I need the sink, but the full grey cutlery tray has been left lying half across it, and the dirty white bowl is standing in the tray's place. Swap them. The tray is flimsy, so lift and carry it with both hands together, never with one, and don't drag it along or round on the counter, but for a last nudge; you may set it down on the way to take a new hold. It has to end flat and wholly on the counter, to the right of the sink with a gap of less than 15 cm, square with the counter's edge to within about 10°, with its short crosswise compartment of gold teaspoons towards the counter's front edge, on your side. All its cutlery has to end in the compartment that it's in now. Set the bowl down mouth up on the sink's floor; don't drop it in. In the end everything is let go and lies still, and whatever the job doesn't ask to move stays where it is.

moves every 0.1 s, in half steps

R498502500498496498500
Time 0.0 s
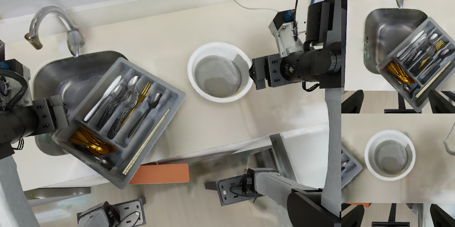C573 R564629318490590543597501522093 L432628290491588546597499522092

R498506500498492498500
R490518499493474491500
R484532498490456487500
R476556497487436478468
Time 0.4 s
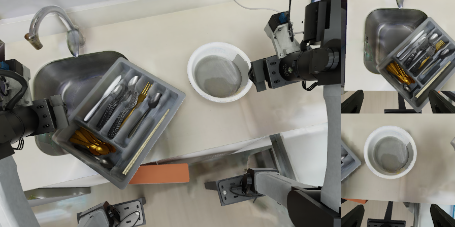C573 R563632318489592539595497532085 L432628290491588546597499522092

R468576496485422474468
R464592495487414472484
R468600498490412468500
R470604494494412467500
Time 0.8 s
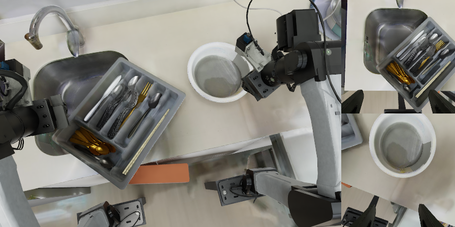C573 R558647317488595528574490566061 L432628290491588546597499522092

R474602495498414466500
R477602491501414464500
R479598489505416462500
R479590489509418463500
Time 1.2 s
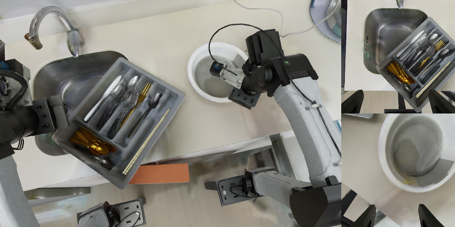C573 R553665317493597524539481590061 L432629290491588546597499522092

R481580488513420465500
R487558488512430469500
R491540489511440473500
R495518493510456481500
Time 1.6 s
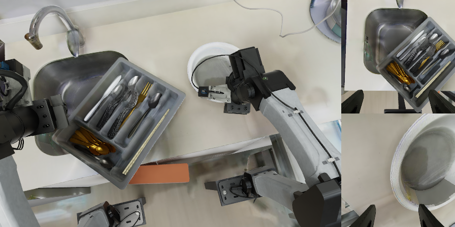C573 R550675316497596527505473596061 L432629290491588546597499522092

R497506496508470487500
R498500498505482493500
R498500498503488494500
R499500496502490496500
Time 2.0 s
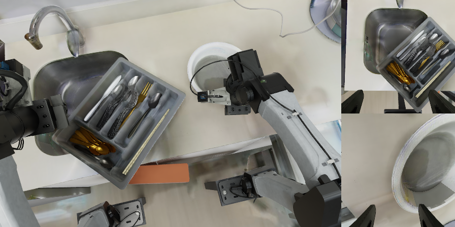C573 R550676316498596528497471596061 L432629290491588546597499522092

R497500496502492496500
R497500496502494498500
R497500496502494498500
R499500496502494498500
R499500496502494498500
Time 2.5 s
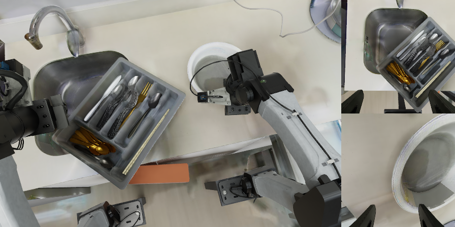C573 R550676316498596528496471596061 L432629290491588546597499522092

R499500496
R499500496
hold
hold
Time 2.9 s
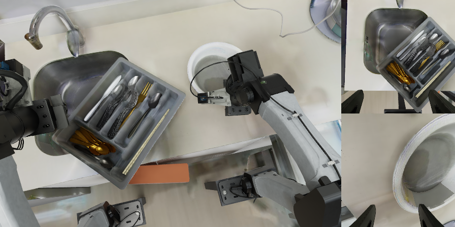C573 R550676315498596529494471596061 L432629290491588546597499522092

hold
hold
hold
hold
R499518510
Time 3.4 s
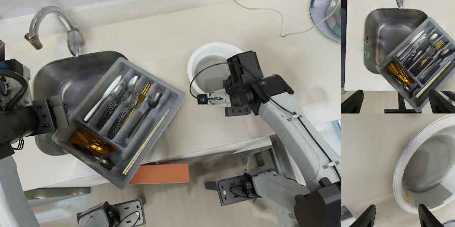C573 R550676316497595530493470595061 L432629290491588546597499522092

R498538518
R499566522
R501590522492502497500
R504586517490502497500
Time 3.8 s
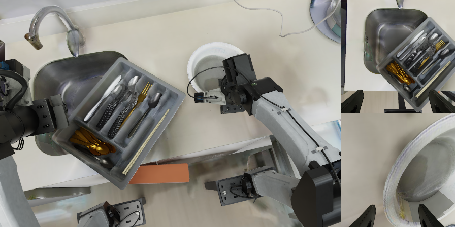C573 R549685321497594533492467594061 L432629290491588546597499522092

R507572511490502497500
R509546505494502499500
R510530501494502499500
R508518499494502499460
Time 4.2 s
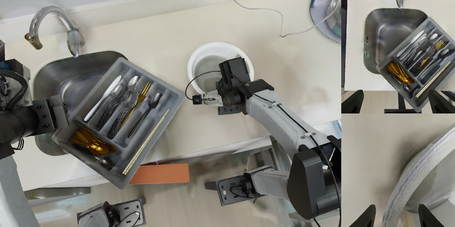C573 R548691322497595532491468594051 L432629290491588546597499522092

R508514501494504499460
R510512501496504499460
R510510501496504499478
R508510501496504499493
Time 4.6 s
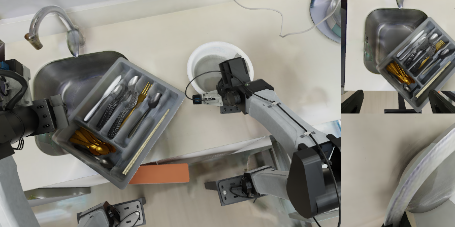C573 R548691322497595532491468594008 L432629290491588546597499522092

R508512497494504499493
R508510497494504499493
R508510499494504499493
R508510499494504499493
R508512499494504499493
R506510499494504499493
R506510497494504499493
R508510499494504499493
R508510499494504499493
R508510499494504499493
R508512499494504499493
R508510499494504501493
R506510497494504501493
R506510499494504499493
R508510499494504499493
R505488509502504502493
R501464520510504503493
R499440524516504504493
R498418530519504507493
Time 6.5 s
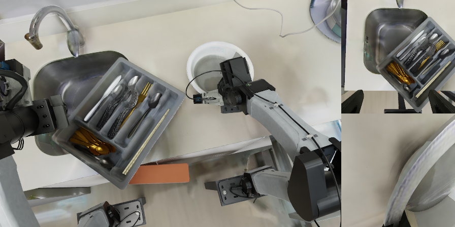C573 R549690322498594533492467594007 L432629290491589546597499522092

R509414525519504507494
R518406533523506507494
R555408529527510508494
R590416524528514506494
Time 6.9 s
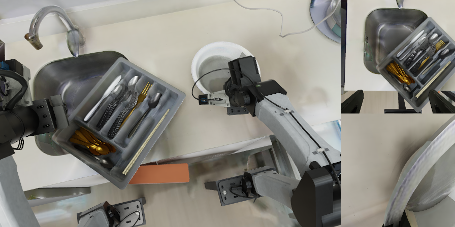C573 R555684319498594533495466594007 L432629290491589546597499522092

R632432507524518501494
R655454488518518498494
R657476474510514497494
R645484472508508497494
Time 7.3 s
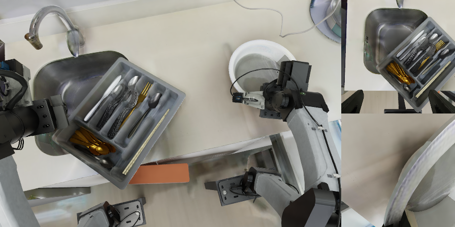C573 R582681315507593536511463592007 L432629290491589546597499522092

R607494485508500499494
R575500497508494499494
R535520509506490503494
R512534514503490508494
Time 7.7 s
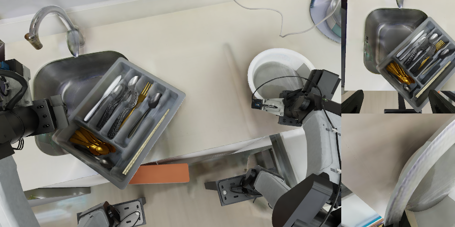C573 R595684311510594534512465593007 L432629290491589546597499522092

R497544506499494510494
R492546501496496512494
R494530503499498510494
R493532493493500511494
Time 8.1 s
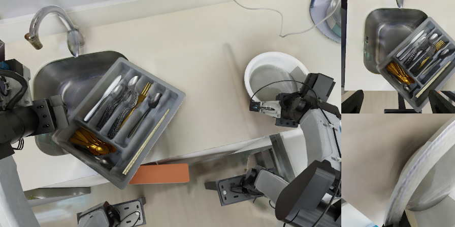C573 R594690311506594533510466594007 L432629290491589546597499522092

R493528489491500509540
R496526487491500507540
R497518490493500505535
R501510494498502504511
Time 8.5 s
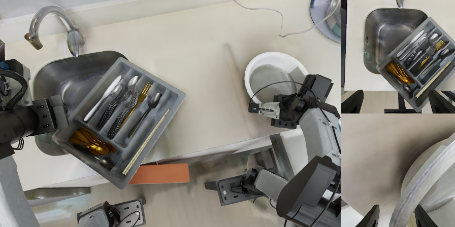C573 R593693310505595531510469594051 L432629290491589546597499522092

R501508496498502504505
R501508496
R501506496
R501506496
R501506496
R501506496
R501506496
R500506498
R498506498
R498504498
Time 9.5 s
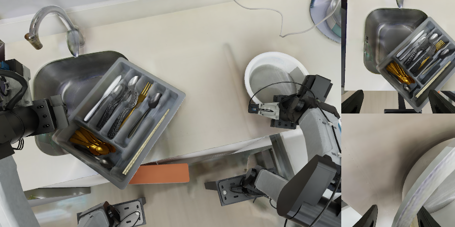C573 R593693310504595530510469595055 L432629290491589546597499522092

hold
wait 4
R499484492 L500502502500502500460
R498466486 L501504504498504500460
R500420488 L502514514494510499477
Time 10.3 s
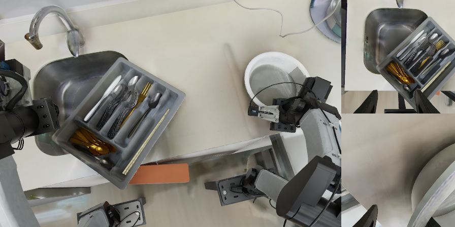C573 R592693306501597525512475596055 L432629290491589545598499522052

R506374497511500495500 L503524525490516499495
R497378508513506494493 L506540535484524498500
R486402514513514494493 L509546541484530498500
R447442507502538496500 L511556544484534498500
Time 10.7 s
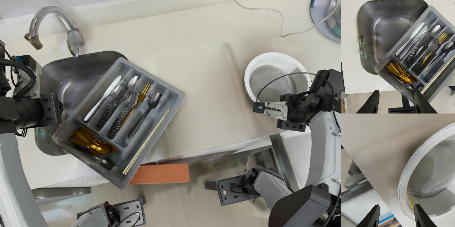C573 R589678304502597525515475596049 L432636295496593536599500512049

R413464499499562496500 L510560546486534498500
R392474494496588498500 L510566548486536498500
R386478489496610498500 L512572546484536498500
R384480495498624498500 L512574546484536500500
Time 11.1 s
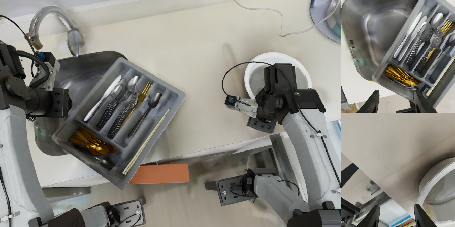C573 R568677300507599514539485591049 L432648302502596527600499496049

R375482500502632498500 L512574546484536500500
R361486500504638501500 L510574546486534502500
R347486501506642503500 L506574545483534504500
R335490499507644507500 L505574543483534506500
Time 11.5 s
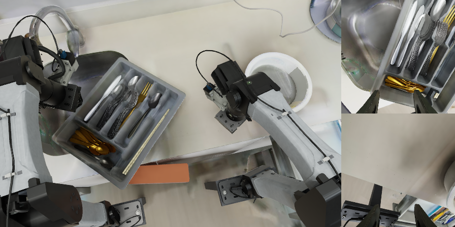C573 R549677299514599503577488563049 L434660308507599516598497479049

R325492498509646509500 L502572545485534506500
R319500493510646513500 L500566550487534508500
R318506489510644517500 L497562552489534511500
R324512488510638519500 L497554556492534513500
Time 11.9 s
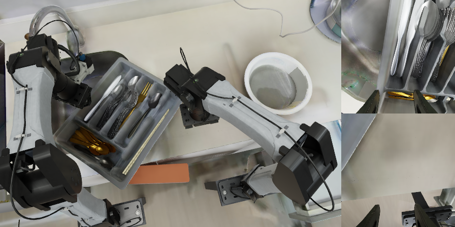C573 R523679298511599497599489509049 L435674314507600503593495463049

R334516487508632519500 L495550556492534513500
R362512492508612515500 L496534550495530511500
R386510493508594513500 L494522544497524510500
R421502500509568509500 L494506531499518508500
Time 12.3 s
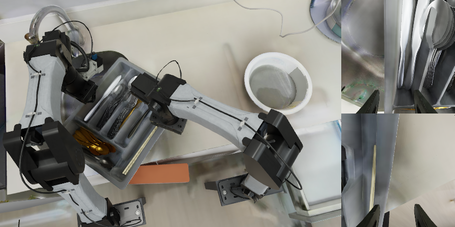C573 R503683296504600496591495460049 L435681320503600497587496451049

R449494502507546507500 L495496524501512506500
R469490506505528505500 L496494518501508504500
R477488507507516505500 L496494514501504504500
R479490505508508503500 L498496512
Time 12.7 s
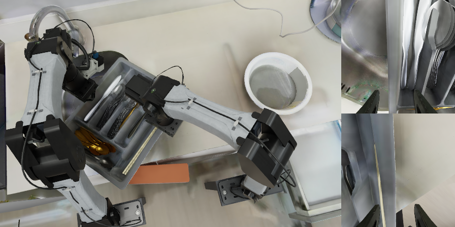C573 R500684296502600496585496447049 L435681321501600497585497448049

R481490506506504503500 L498496512
R481490506506502503500 L500496512
R481490506506500503500 L500496512
R483490506506500503500 L500496512
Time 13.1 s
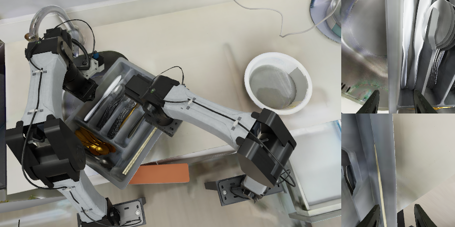C573 R500684296502600496584496446049 L435681321501600496585497448049

R483490506506500503500 L498496512
R483490506506500503500 L498496512
R483490506506500503500 L499498510
R483490506508500503500 L499498508
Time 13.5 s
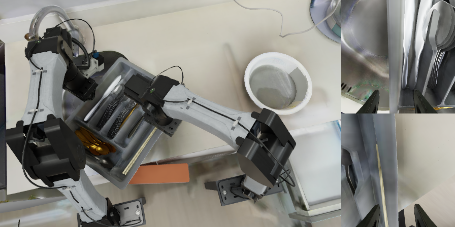C573 R499683296502600496584496445049 L435681321501600497585498448049

R488492502506500503500 L499498508
R494496503 L501498508
R495496505 L499498508
R495496505 L499498508
R495496505 L499498508
R495496505 L499498508
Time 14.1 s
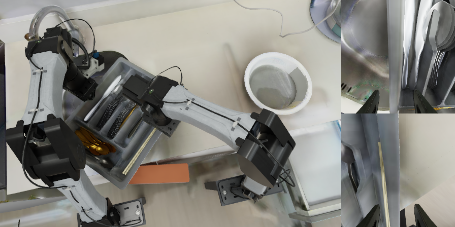C573 R498683296501600497584498445049 L434681322501600497585498448049

R496496503 L499498506
R498496504 L501498504
R499496504
R499498504
R499498504
R499498504
R501498504
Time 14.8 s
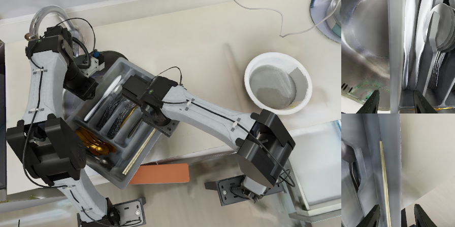C573 R498683296500600497584498445049 L435681322500600497585498447049

R501498504
R501498504
R501496504
R499496504
R499498504
hold
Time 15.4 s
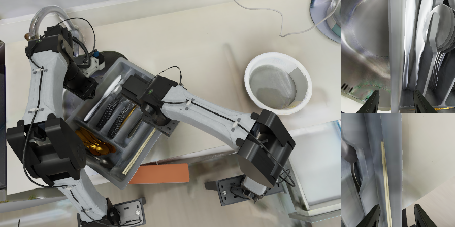C573 R498682296500600498584499445049 L435681322500600497585499447049

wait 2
R502514502 L498516500
R500528502 L498530500
R504552499 L499554496
R513576492497500492500 L499574490
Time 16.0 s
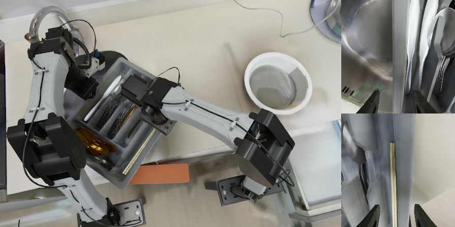C573 R495684298496600501584504445049 L434683324500600500585500447049

R518578488493500489500 L500574484494500497500
R520566486493500489500 L500564482494500497500
R518544488495500493500 L500542484
R518530488497500494500 L500528486
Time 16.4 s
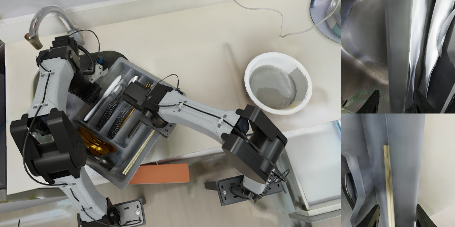C573 R495694298498600500584502445049 L434692323500600499585500447049

R517520490497500494460 L500520488496500499460
R517518490497500494460 L500518488496500499460
R515516492497500496472 L500518488496498498472
R511514493496502498478 L502518486496498498480
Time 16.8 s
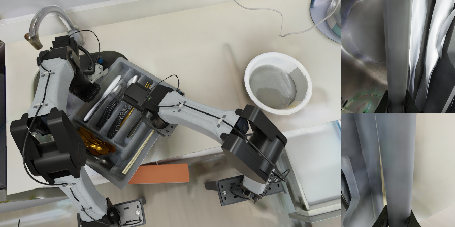C573 R496694297500600500584500446023 L434692323499600499585500447021

R511514493496502498478 L502518486496500498480
R511514493496502498478 L500518486494500497480
R511514493 L500518486
R511516493 L500516486
R511514493 L500518486
R511514493 L502516486
R511514493 L502518486
R511514493 L500518486
R511514493 L500518486
R511514493 L500518486
R511514493 L500516486
R511514493 L500518486
R511514493 L500518486
R511514493 L500516486
R511514493 L500518486
R509500495498500498490 L499502490496500499490
R504486497 L501486494
R502466498 L500464498500500500490
R496446503502500502490 L499442504
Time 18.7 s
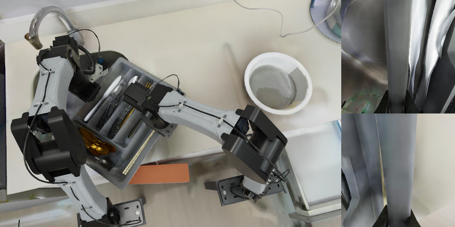C573 R497693296501600499584498446023 L435692323501600496585497447021

R497434510 L499426508506498501490
R498430518505498507490 L498412512510498503490
R516434532505492507490 L513418512512490504490
R535442545505484507490 L527428513512484504490
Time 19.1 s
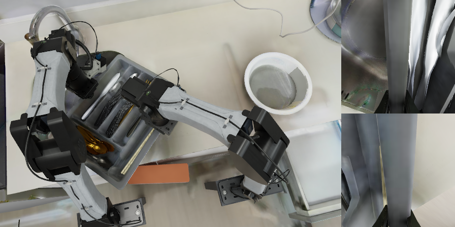C573 R497687298501600498585498448023 L435686323501600494586496448020

R564456569505474505490 L549442512512474504490
R586462586505466505490 L567446515514466504490
R602468602505458507490 L583452513513460506490
R614470605505454507490 L593452510513456508490
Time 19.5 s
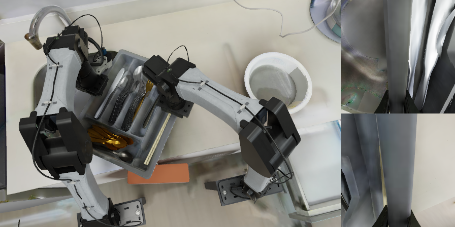C573 R508685308502600497592497461023 L443685324503600494592495462020

R613470607505452507490 L600452507513454508490
R607468606505452507490 L598452503511452509490
R599468609505450509490 L597452498511450509490
R588468614507446509490 L593452500513448512490
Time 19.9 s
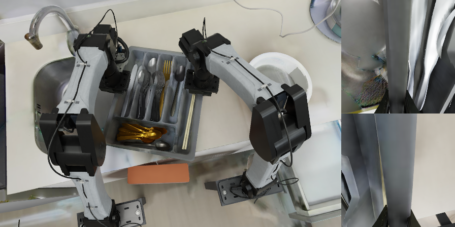C573 R530685326503600495599497485023 L463685325504600493599495487020

R580468613507446511490 L591452500512448514490
R575466608509448511490 L593452502512450514490
R562472597509454509490 L585462501510456513490
R552482581507460509490 L576476502511462511490
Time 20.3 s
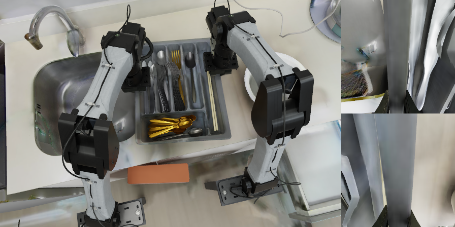C573 R542684341500600496600500507023 L477682325503600496600498509020

R539500559505470507490 L554500501507470511490
R525512543503478504490 L538514501507478509490
R513520528505486505490 L520526503507486509490
R503524521507490505490 L506534503509492509490
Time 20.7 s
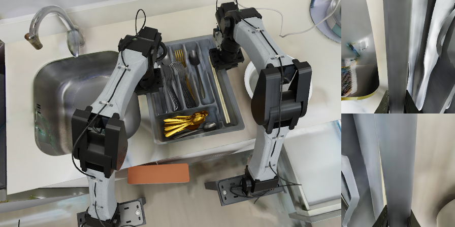C573 R548690350499600497598502520023 L486687326501600497598499521020

R499528506504494502490 L498538498505494509490
R499534494 L498542488501496508490
R499524492 L496532487501498506490
R499516494 L495522491501498508490
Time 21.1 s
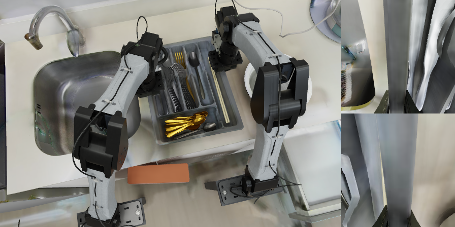C573 R549694351499600498598501521023 L486692326502600498598499522020

R497516492498498504526 L493518489501498508528
R497516492498498504526 L493518489499498508528
R497514490496498503521 L493516489499498508522
R498510486494500503500 L491510491499496506500
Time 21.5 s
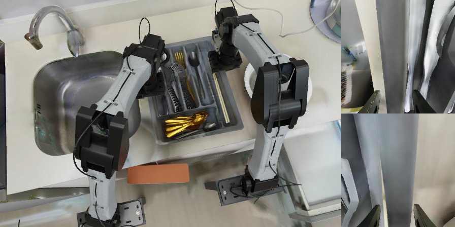C573 R549695351499600500598501521048 L487693326500600499598500520047

R498510488 L489510491499496506500
R498510488 L491510491498496504500
R498510488 L493510491498496504500
R498510488 L493510491
R498510488 L493510491
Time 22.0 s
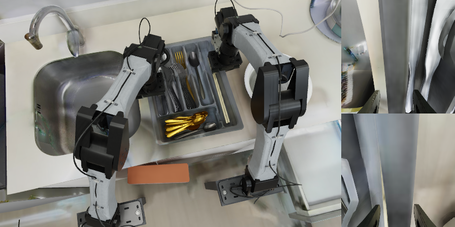C573 R549695351499600500598501521048 L486693326499600499598501520047

R499508490 L493510491
R499506492 L493510491
R499504494 L493510491
R499504494 L495508493
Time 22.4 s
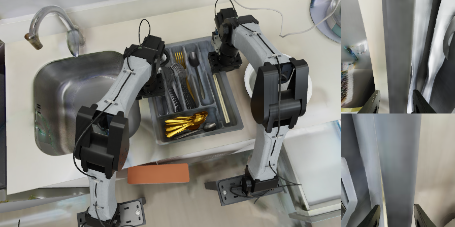C573 R549696351499600499598501521048 L486694325498600498598502521047

R499504494 L496504498
R499504494
R499504494
R501502496
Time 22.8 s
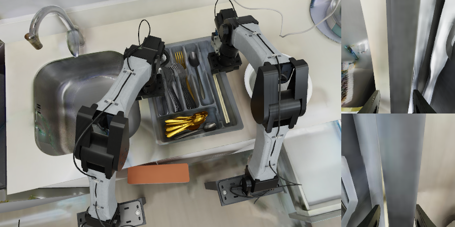C573 R548696350498600498598502521048 L486694325498600498598503521047

hold
hold
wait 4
R506490503 L504488501
R508478503 L508478501
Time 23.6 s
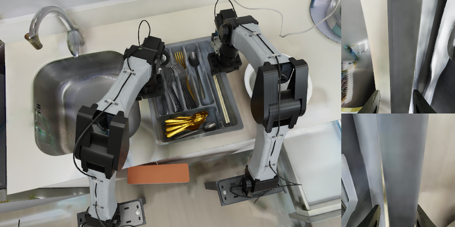C573 R548696349498600496598503521048 L485694324497600497598503522047

R505442507 L508438503
R504406517508498501500 L509398507
R504390515514494500512 L493362507510498497500
R506388503516490500512 L476348497514496498500
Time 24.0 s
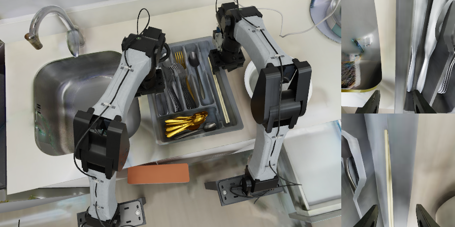C573 R549689347499600492598503521054 L485684323496600494597505522047

R515406464517472496506 L430342465518492498540
R518418440523454493500 L390332444529490498540
R532440407524436487500 L347350416530486500523
R542460394523422481500 L330380394524488503506
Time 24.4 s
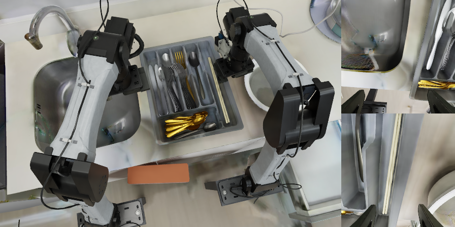C573 R552679333502600496592500540059 L468658312497600505595501531090

R564472391523412479500 L329426383517490506500
R584476396523408479500 L334456382515494508500
R609476405525406479500 L339476385515496508500
R628478412527406477500 L343482387517498508500
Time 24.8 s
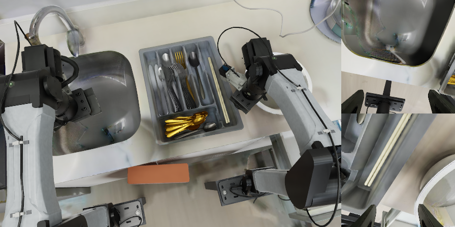C573 R565678313506599509568489573059 L438651292493599513590501544091

R630480430527402479500 L349488388517502508500
R624482445525400479500 L357490391517506506500
R604486477520406482500 L386492411516510504500
R581490496516412488500 L412492430514514504500
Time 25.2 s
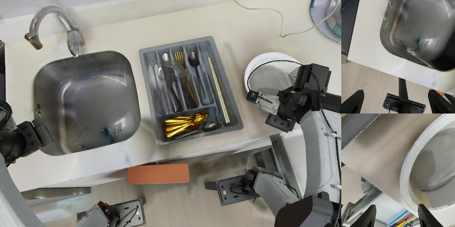C573 R588677304508597523537476590059 L412651274487598518584502554091

R551492511513430492500 L452492462512518502500
R532494514511448495500 L476490481512518502500
R514490516508464497500 L496490498510516499500
R506488513508478497500 L504490502508512499500
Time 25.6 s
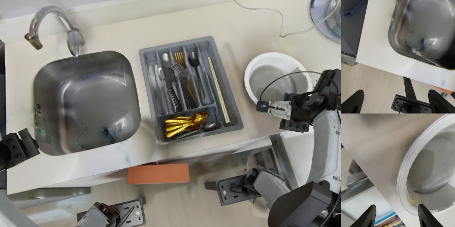C573 R593678304503597526516474595059 L407651269487597520587501550091

R504482515509486495500 L505490505508510499500
R504480515511494495500 L506490503508506499500
R506482513508496497500 L506490503508506499500
R506482513508498497500 L504490502508504499500
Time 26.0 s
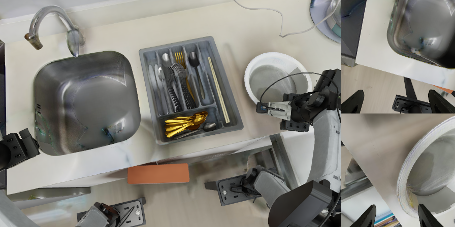C573 R593678304502597526513474596059 L407651270488597521588501548091

R506482513508498497500 L504492502508504499500
R506480513508498497500 L504490502506504499500
R506482513509498495500 L504490502506504499500
R508480513509498495500 L504490502506504499500
R506482513509498495500 L504490502506504499500
R506482513509498495500 L504490502506504499500
R508480513509498495500 L504490502506502501500
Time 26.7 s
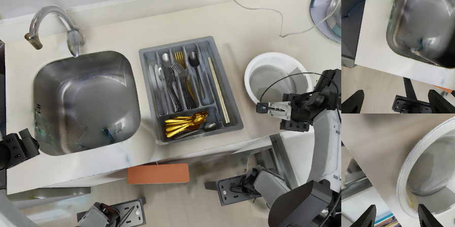C573 R593678304501597526512474596059 L407651270488597522588500547091

R509482511509500495500 L504490501
R506482513508500497500 L502492500
R507482511508500497500 L502492500
R506480513509498495500 L500494500
R506482513509500495500 L500494500
R509500521509500495500 L500494500
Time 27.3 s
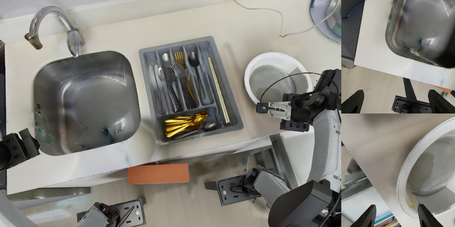C573 R593678304502596527512473596059 L408650270489597523588499547091

R510518532508500497500 L500494500
R508550531 L500494500
R502572529 L500494500
R497566522 L500496500
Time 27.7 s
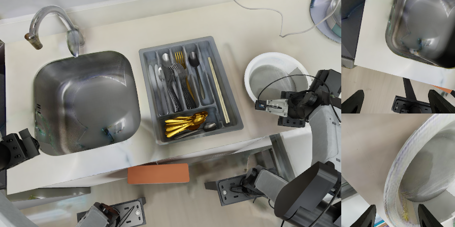C573 R596685309503595530512470595059 L408650270488597523588499547091

R494554517
R494528513
R495514509
R497500508504500499460
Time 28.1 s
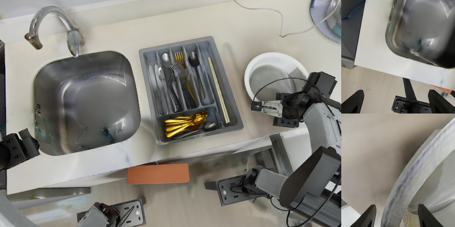C573 R595693311502596528512472595050 L408650270488596524588499547091

R497498508504500497460
R497496508502500498461
R497494508502500498479
R499496504502502498492
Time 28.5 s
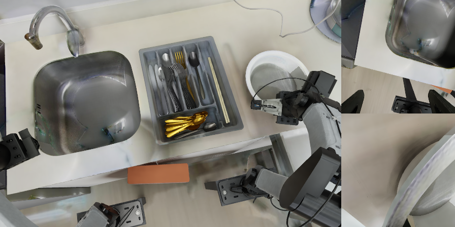C573 R594692313502595532510468594007 L408650270488596524588499547091

R503502494498504498494
R503502492496504498494
R503504492496506498494
R503502492496506498494
R503502492496506498494
R503502492496506498494
R503502492496506498494
R503502492496506498494
R503502492496504498494
R503502494496504498494
R503502492496506498494
R503502494496506498494
R503502492496506498494
R503502492496506498494
R503502492496506498494
R503502494496506498494
R508464503505506495494
R512426514515504492494
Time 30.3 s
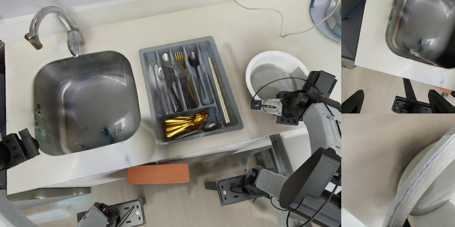C573 R594691312501595531510469595007 L408650270488596524588499547091

R514386518521504491494
R518354531532504486494
R518334545536502484494
R517320555542500485494
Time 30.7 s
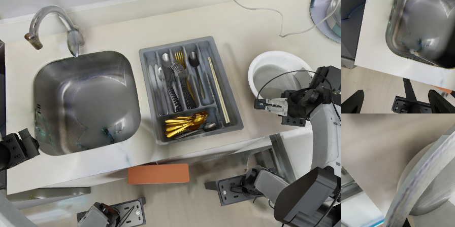C573 R593679309502596528512472595007 L408650270488596524588499547091

R490336549538492487494
R461356539534484490494
R407388536531470494494
R370408538531462498494
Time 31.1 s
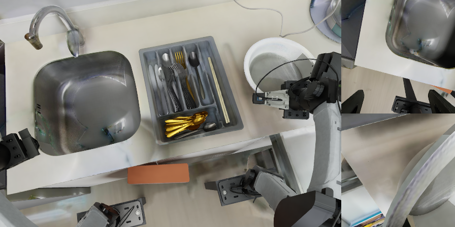C573 R584667311501595531500469595007 L408650270488596524588499547091

R338420536530456500494
R323428532530456504494
R319432529530458506494
R317432529529460510494
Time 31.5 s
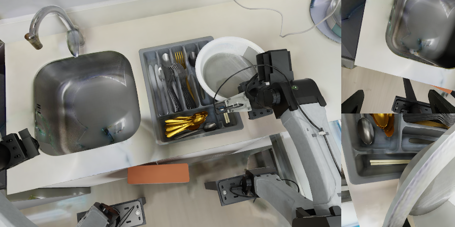C573 R554666310490595530470468590007 L408650270488596524588499547091

R316430533527462511494
R314432537525462513494
R310434534524460515494
R308432532524460515494
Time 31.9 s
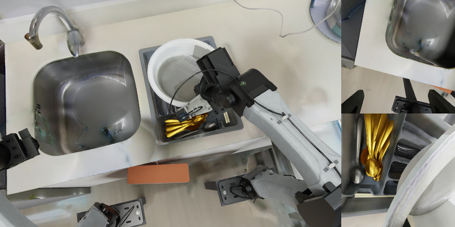C573 R528665311482595527449467580007 L408650270488596524588499547091

R305428529524458517494
R301426527524456519494
R299424527524454521494
R295422524522450521494
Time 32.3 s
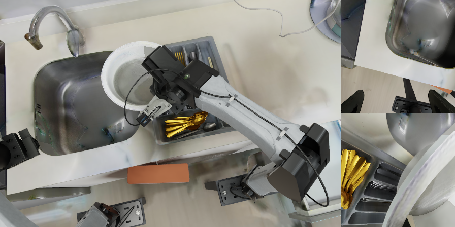C573 R494665313475594522429467563007 L408650270488596524588499547091

R294434520520446521494
R295448512519442523494
R305486507517444522494
R318516503515446522494
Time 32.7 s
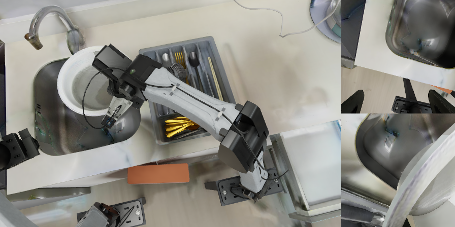C573 R465672314469594516416465542007 L408650270488596524588499547091

R344548504514454520494
R366564507512460520494
R393568519510470515494
R405566530510478515494
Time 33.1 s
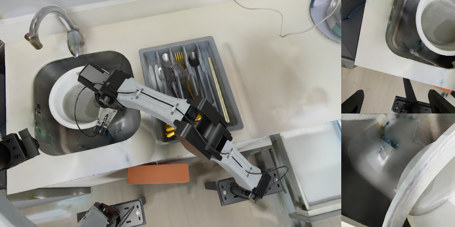C573 R451697315471595509409469528007 L408650270488596524588499547091

R411562547510484517494
R414558560512488520494
R423552553511492524494
R432546542511492526494
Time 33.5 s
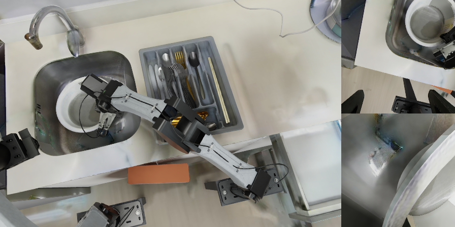C573 R444722318473596508407472525007 L408650270488596524588499547091

R445528535511494524494
R447516534511494524494
R454504530509496521494
R458500527507496521494
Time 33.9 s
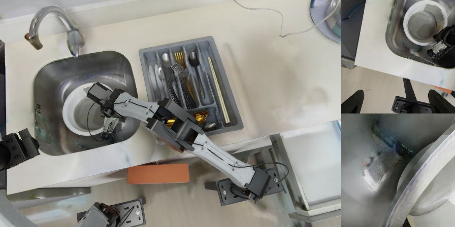C573 R444737319472596508407471524007 L408650270488596524588499547091

R465494524506496517494
R471494521504496515494
R482500514501496508494
R491510509499496504494
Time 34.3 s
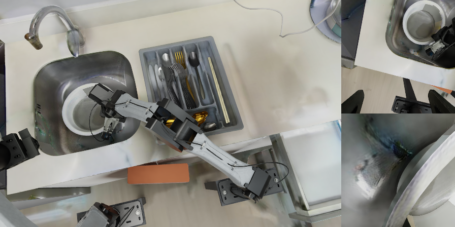C573 R442740320469595508408468524007 L408650270488596524588499547091

R499516504500496500494
R508526499499496496494
R508524499499496496540
R508524499498496498540
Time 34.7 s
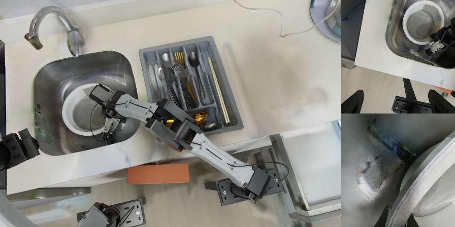C573 R443742319471596506408470524032 L408650270488596524588499547091

R502514502502498500536
R495496507504498502512
R495494507504498502505
R495494509
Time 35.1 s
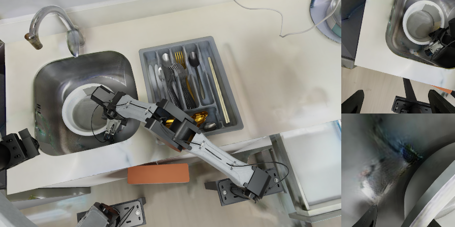C573 R444744318472596506407471524056 L408650270488596524588499547091

R495494509
R495494509
R495494509
R495494507
R495494507
R495494507
R495494507
R495494507
R495494507
R495494507
R495494507
R495494507
R495494507
R495494507
R495494507
R501484506
R505474505
R512432504
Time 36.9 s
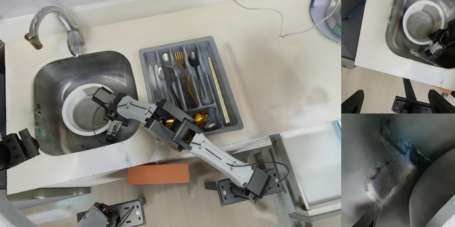C573 R446746317473596505407473524056 L408650270488596524588499547091

R507378507503498504500
R496318514505498509500
R485286520507500511500
R481276520508500513500
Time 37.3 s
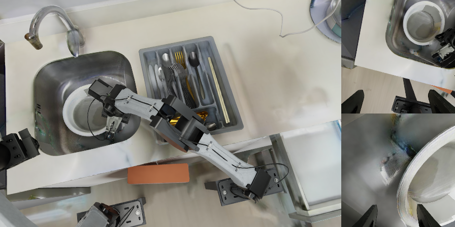C573 R449726316477597502406477524056 L408650270488596524588499547091

R477276519510502515500
R499276506510506515500
R521274495510512517500
R562278472510524515536
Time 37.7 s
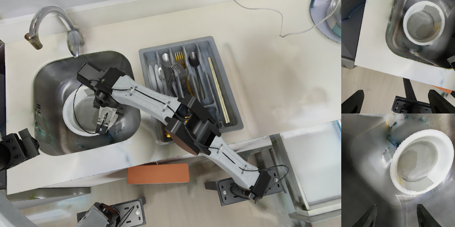C573 R452696315475597505407474525065 L408650270488596524588499547091

R597292450508534513536
R628324432505542507518
R638348427503546506500
R637382425503546504500
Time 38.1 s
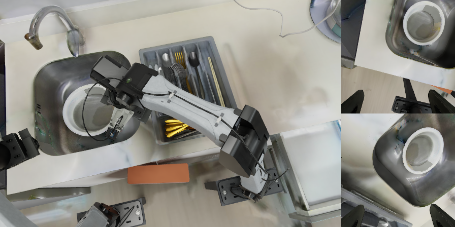C573 R473669305475596512413472541092 L408650270488596524588499547091

R631406422503546504500
R607436433503540504500
R588454445503534504500
R557474465501524504500
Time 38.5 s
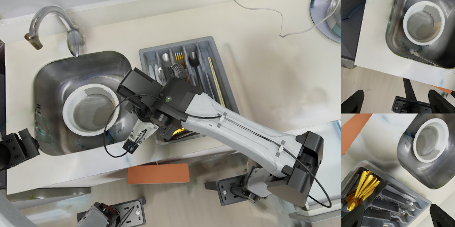C573 R490659294476596517422471555092 L408650270488596524588499547091

R535484478502518502500
R516488488502510502500
R509488489502506502500
R507486489
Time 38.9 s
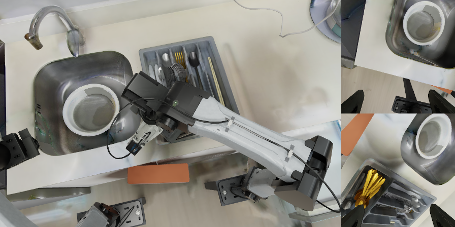C573 R492659294477596518424471559092 L408650270488596524588499547091

R505486489
R505486489
R505484489
R505484489
R505484489
R505484489
R505484489
R505484489
R505484489
R505484489
R503486492
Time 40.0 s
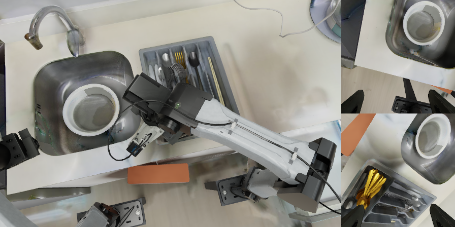C573 R493658293476595519425470559092 L408650270488596524588499547091

R502494496
hold
hold
hold
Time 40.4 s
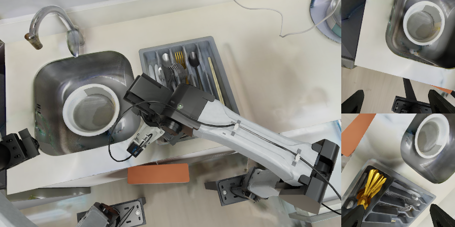C573 R493657292476595519425470559092 L408650270488596524588499547091

hold
hold
hold
hold
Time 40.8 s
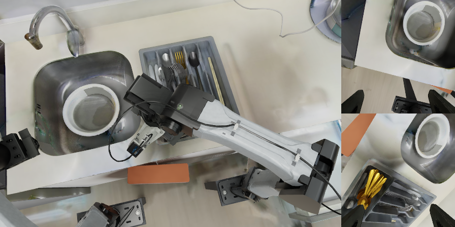C573 R493658292476595519425470559092 L408650270488596524588499547091

hold
hold
hold
hold
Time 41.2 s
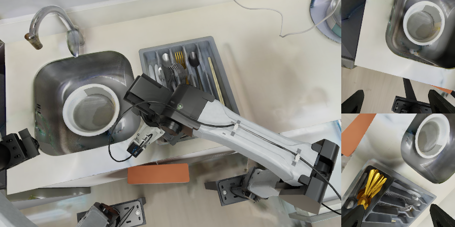C573 R493658292476595519425470559092 L408650270488596524588499547091

hold
hold
hold
hold
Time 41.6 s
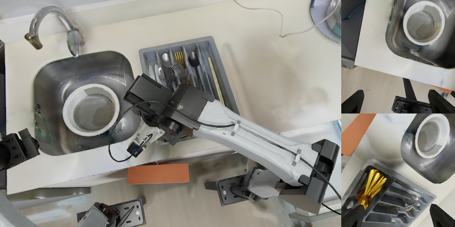C573 R493658292476595519425470559092 L408650270488596524588499547091

done
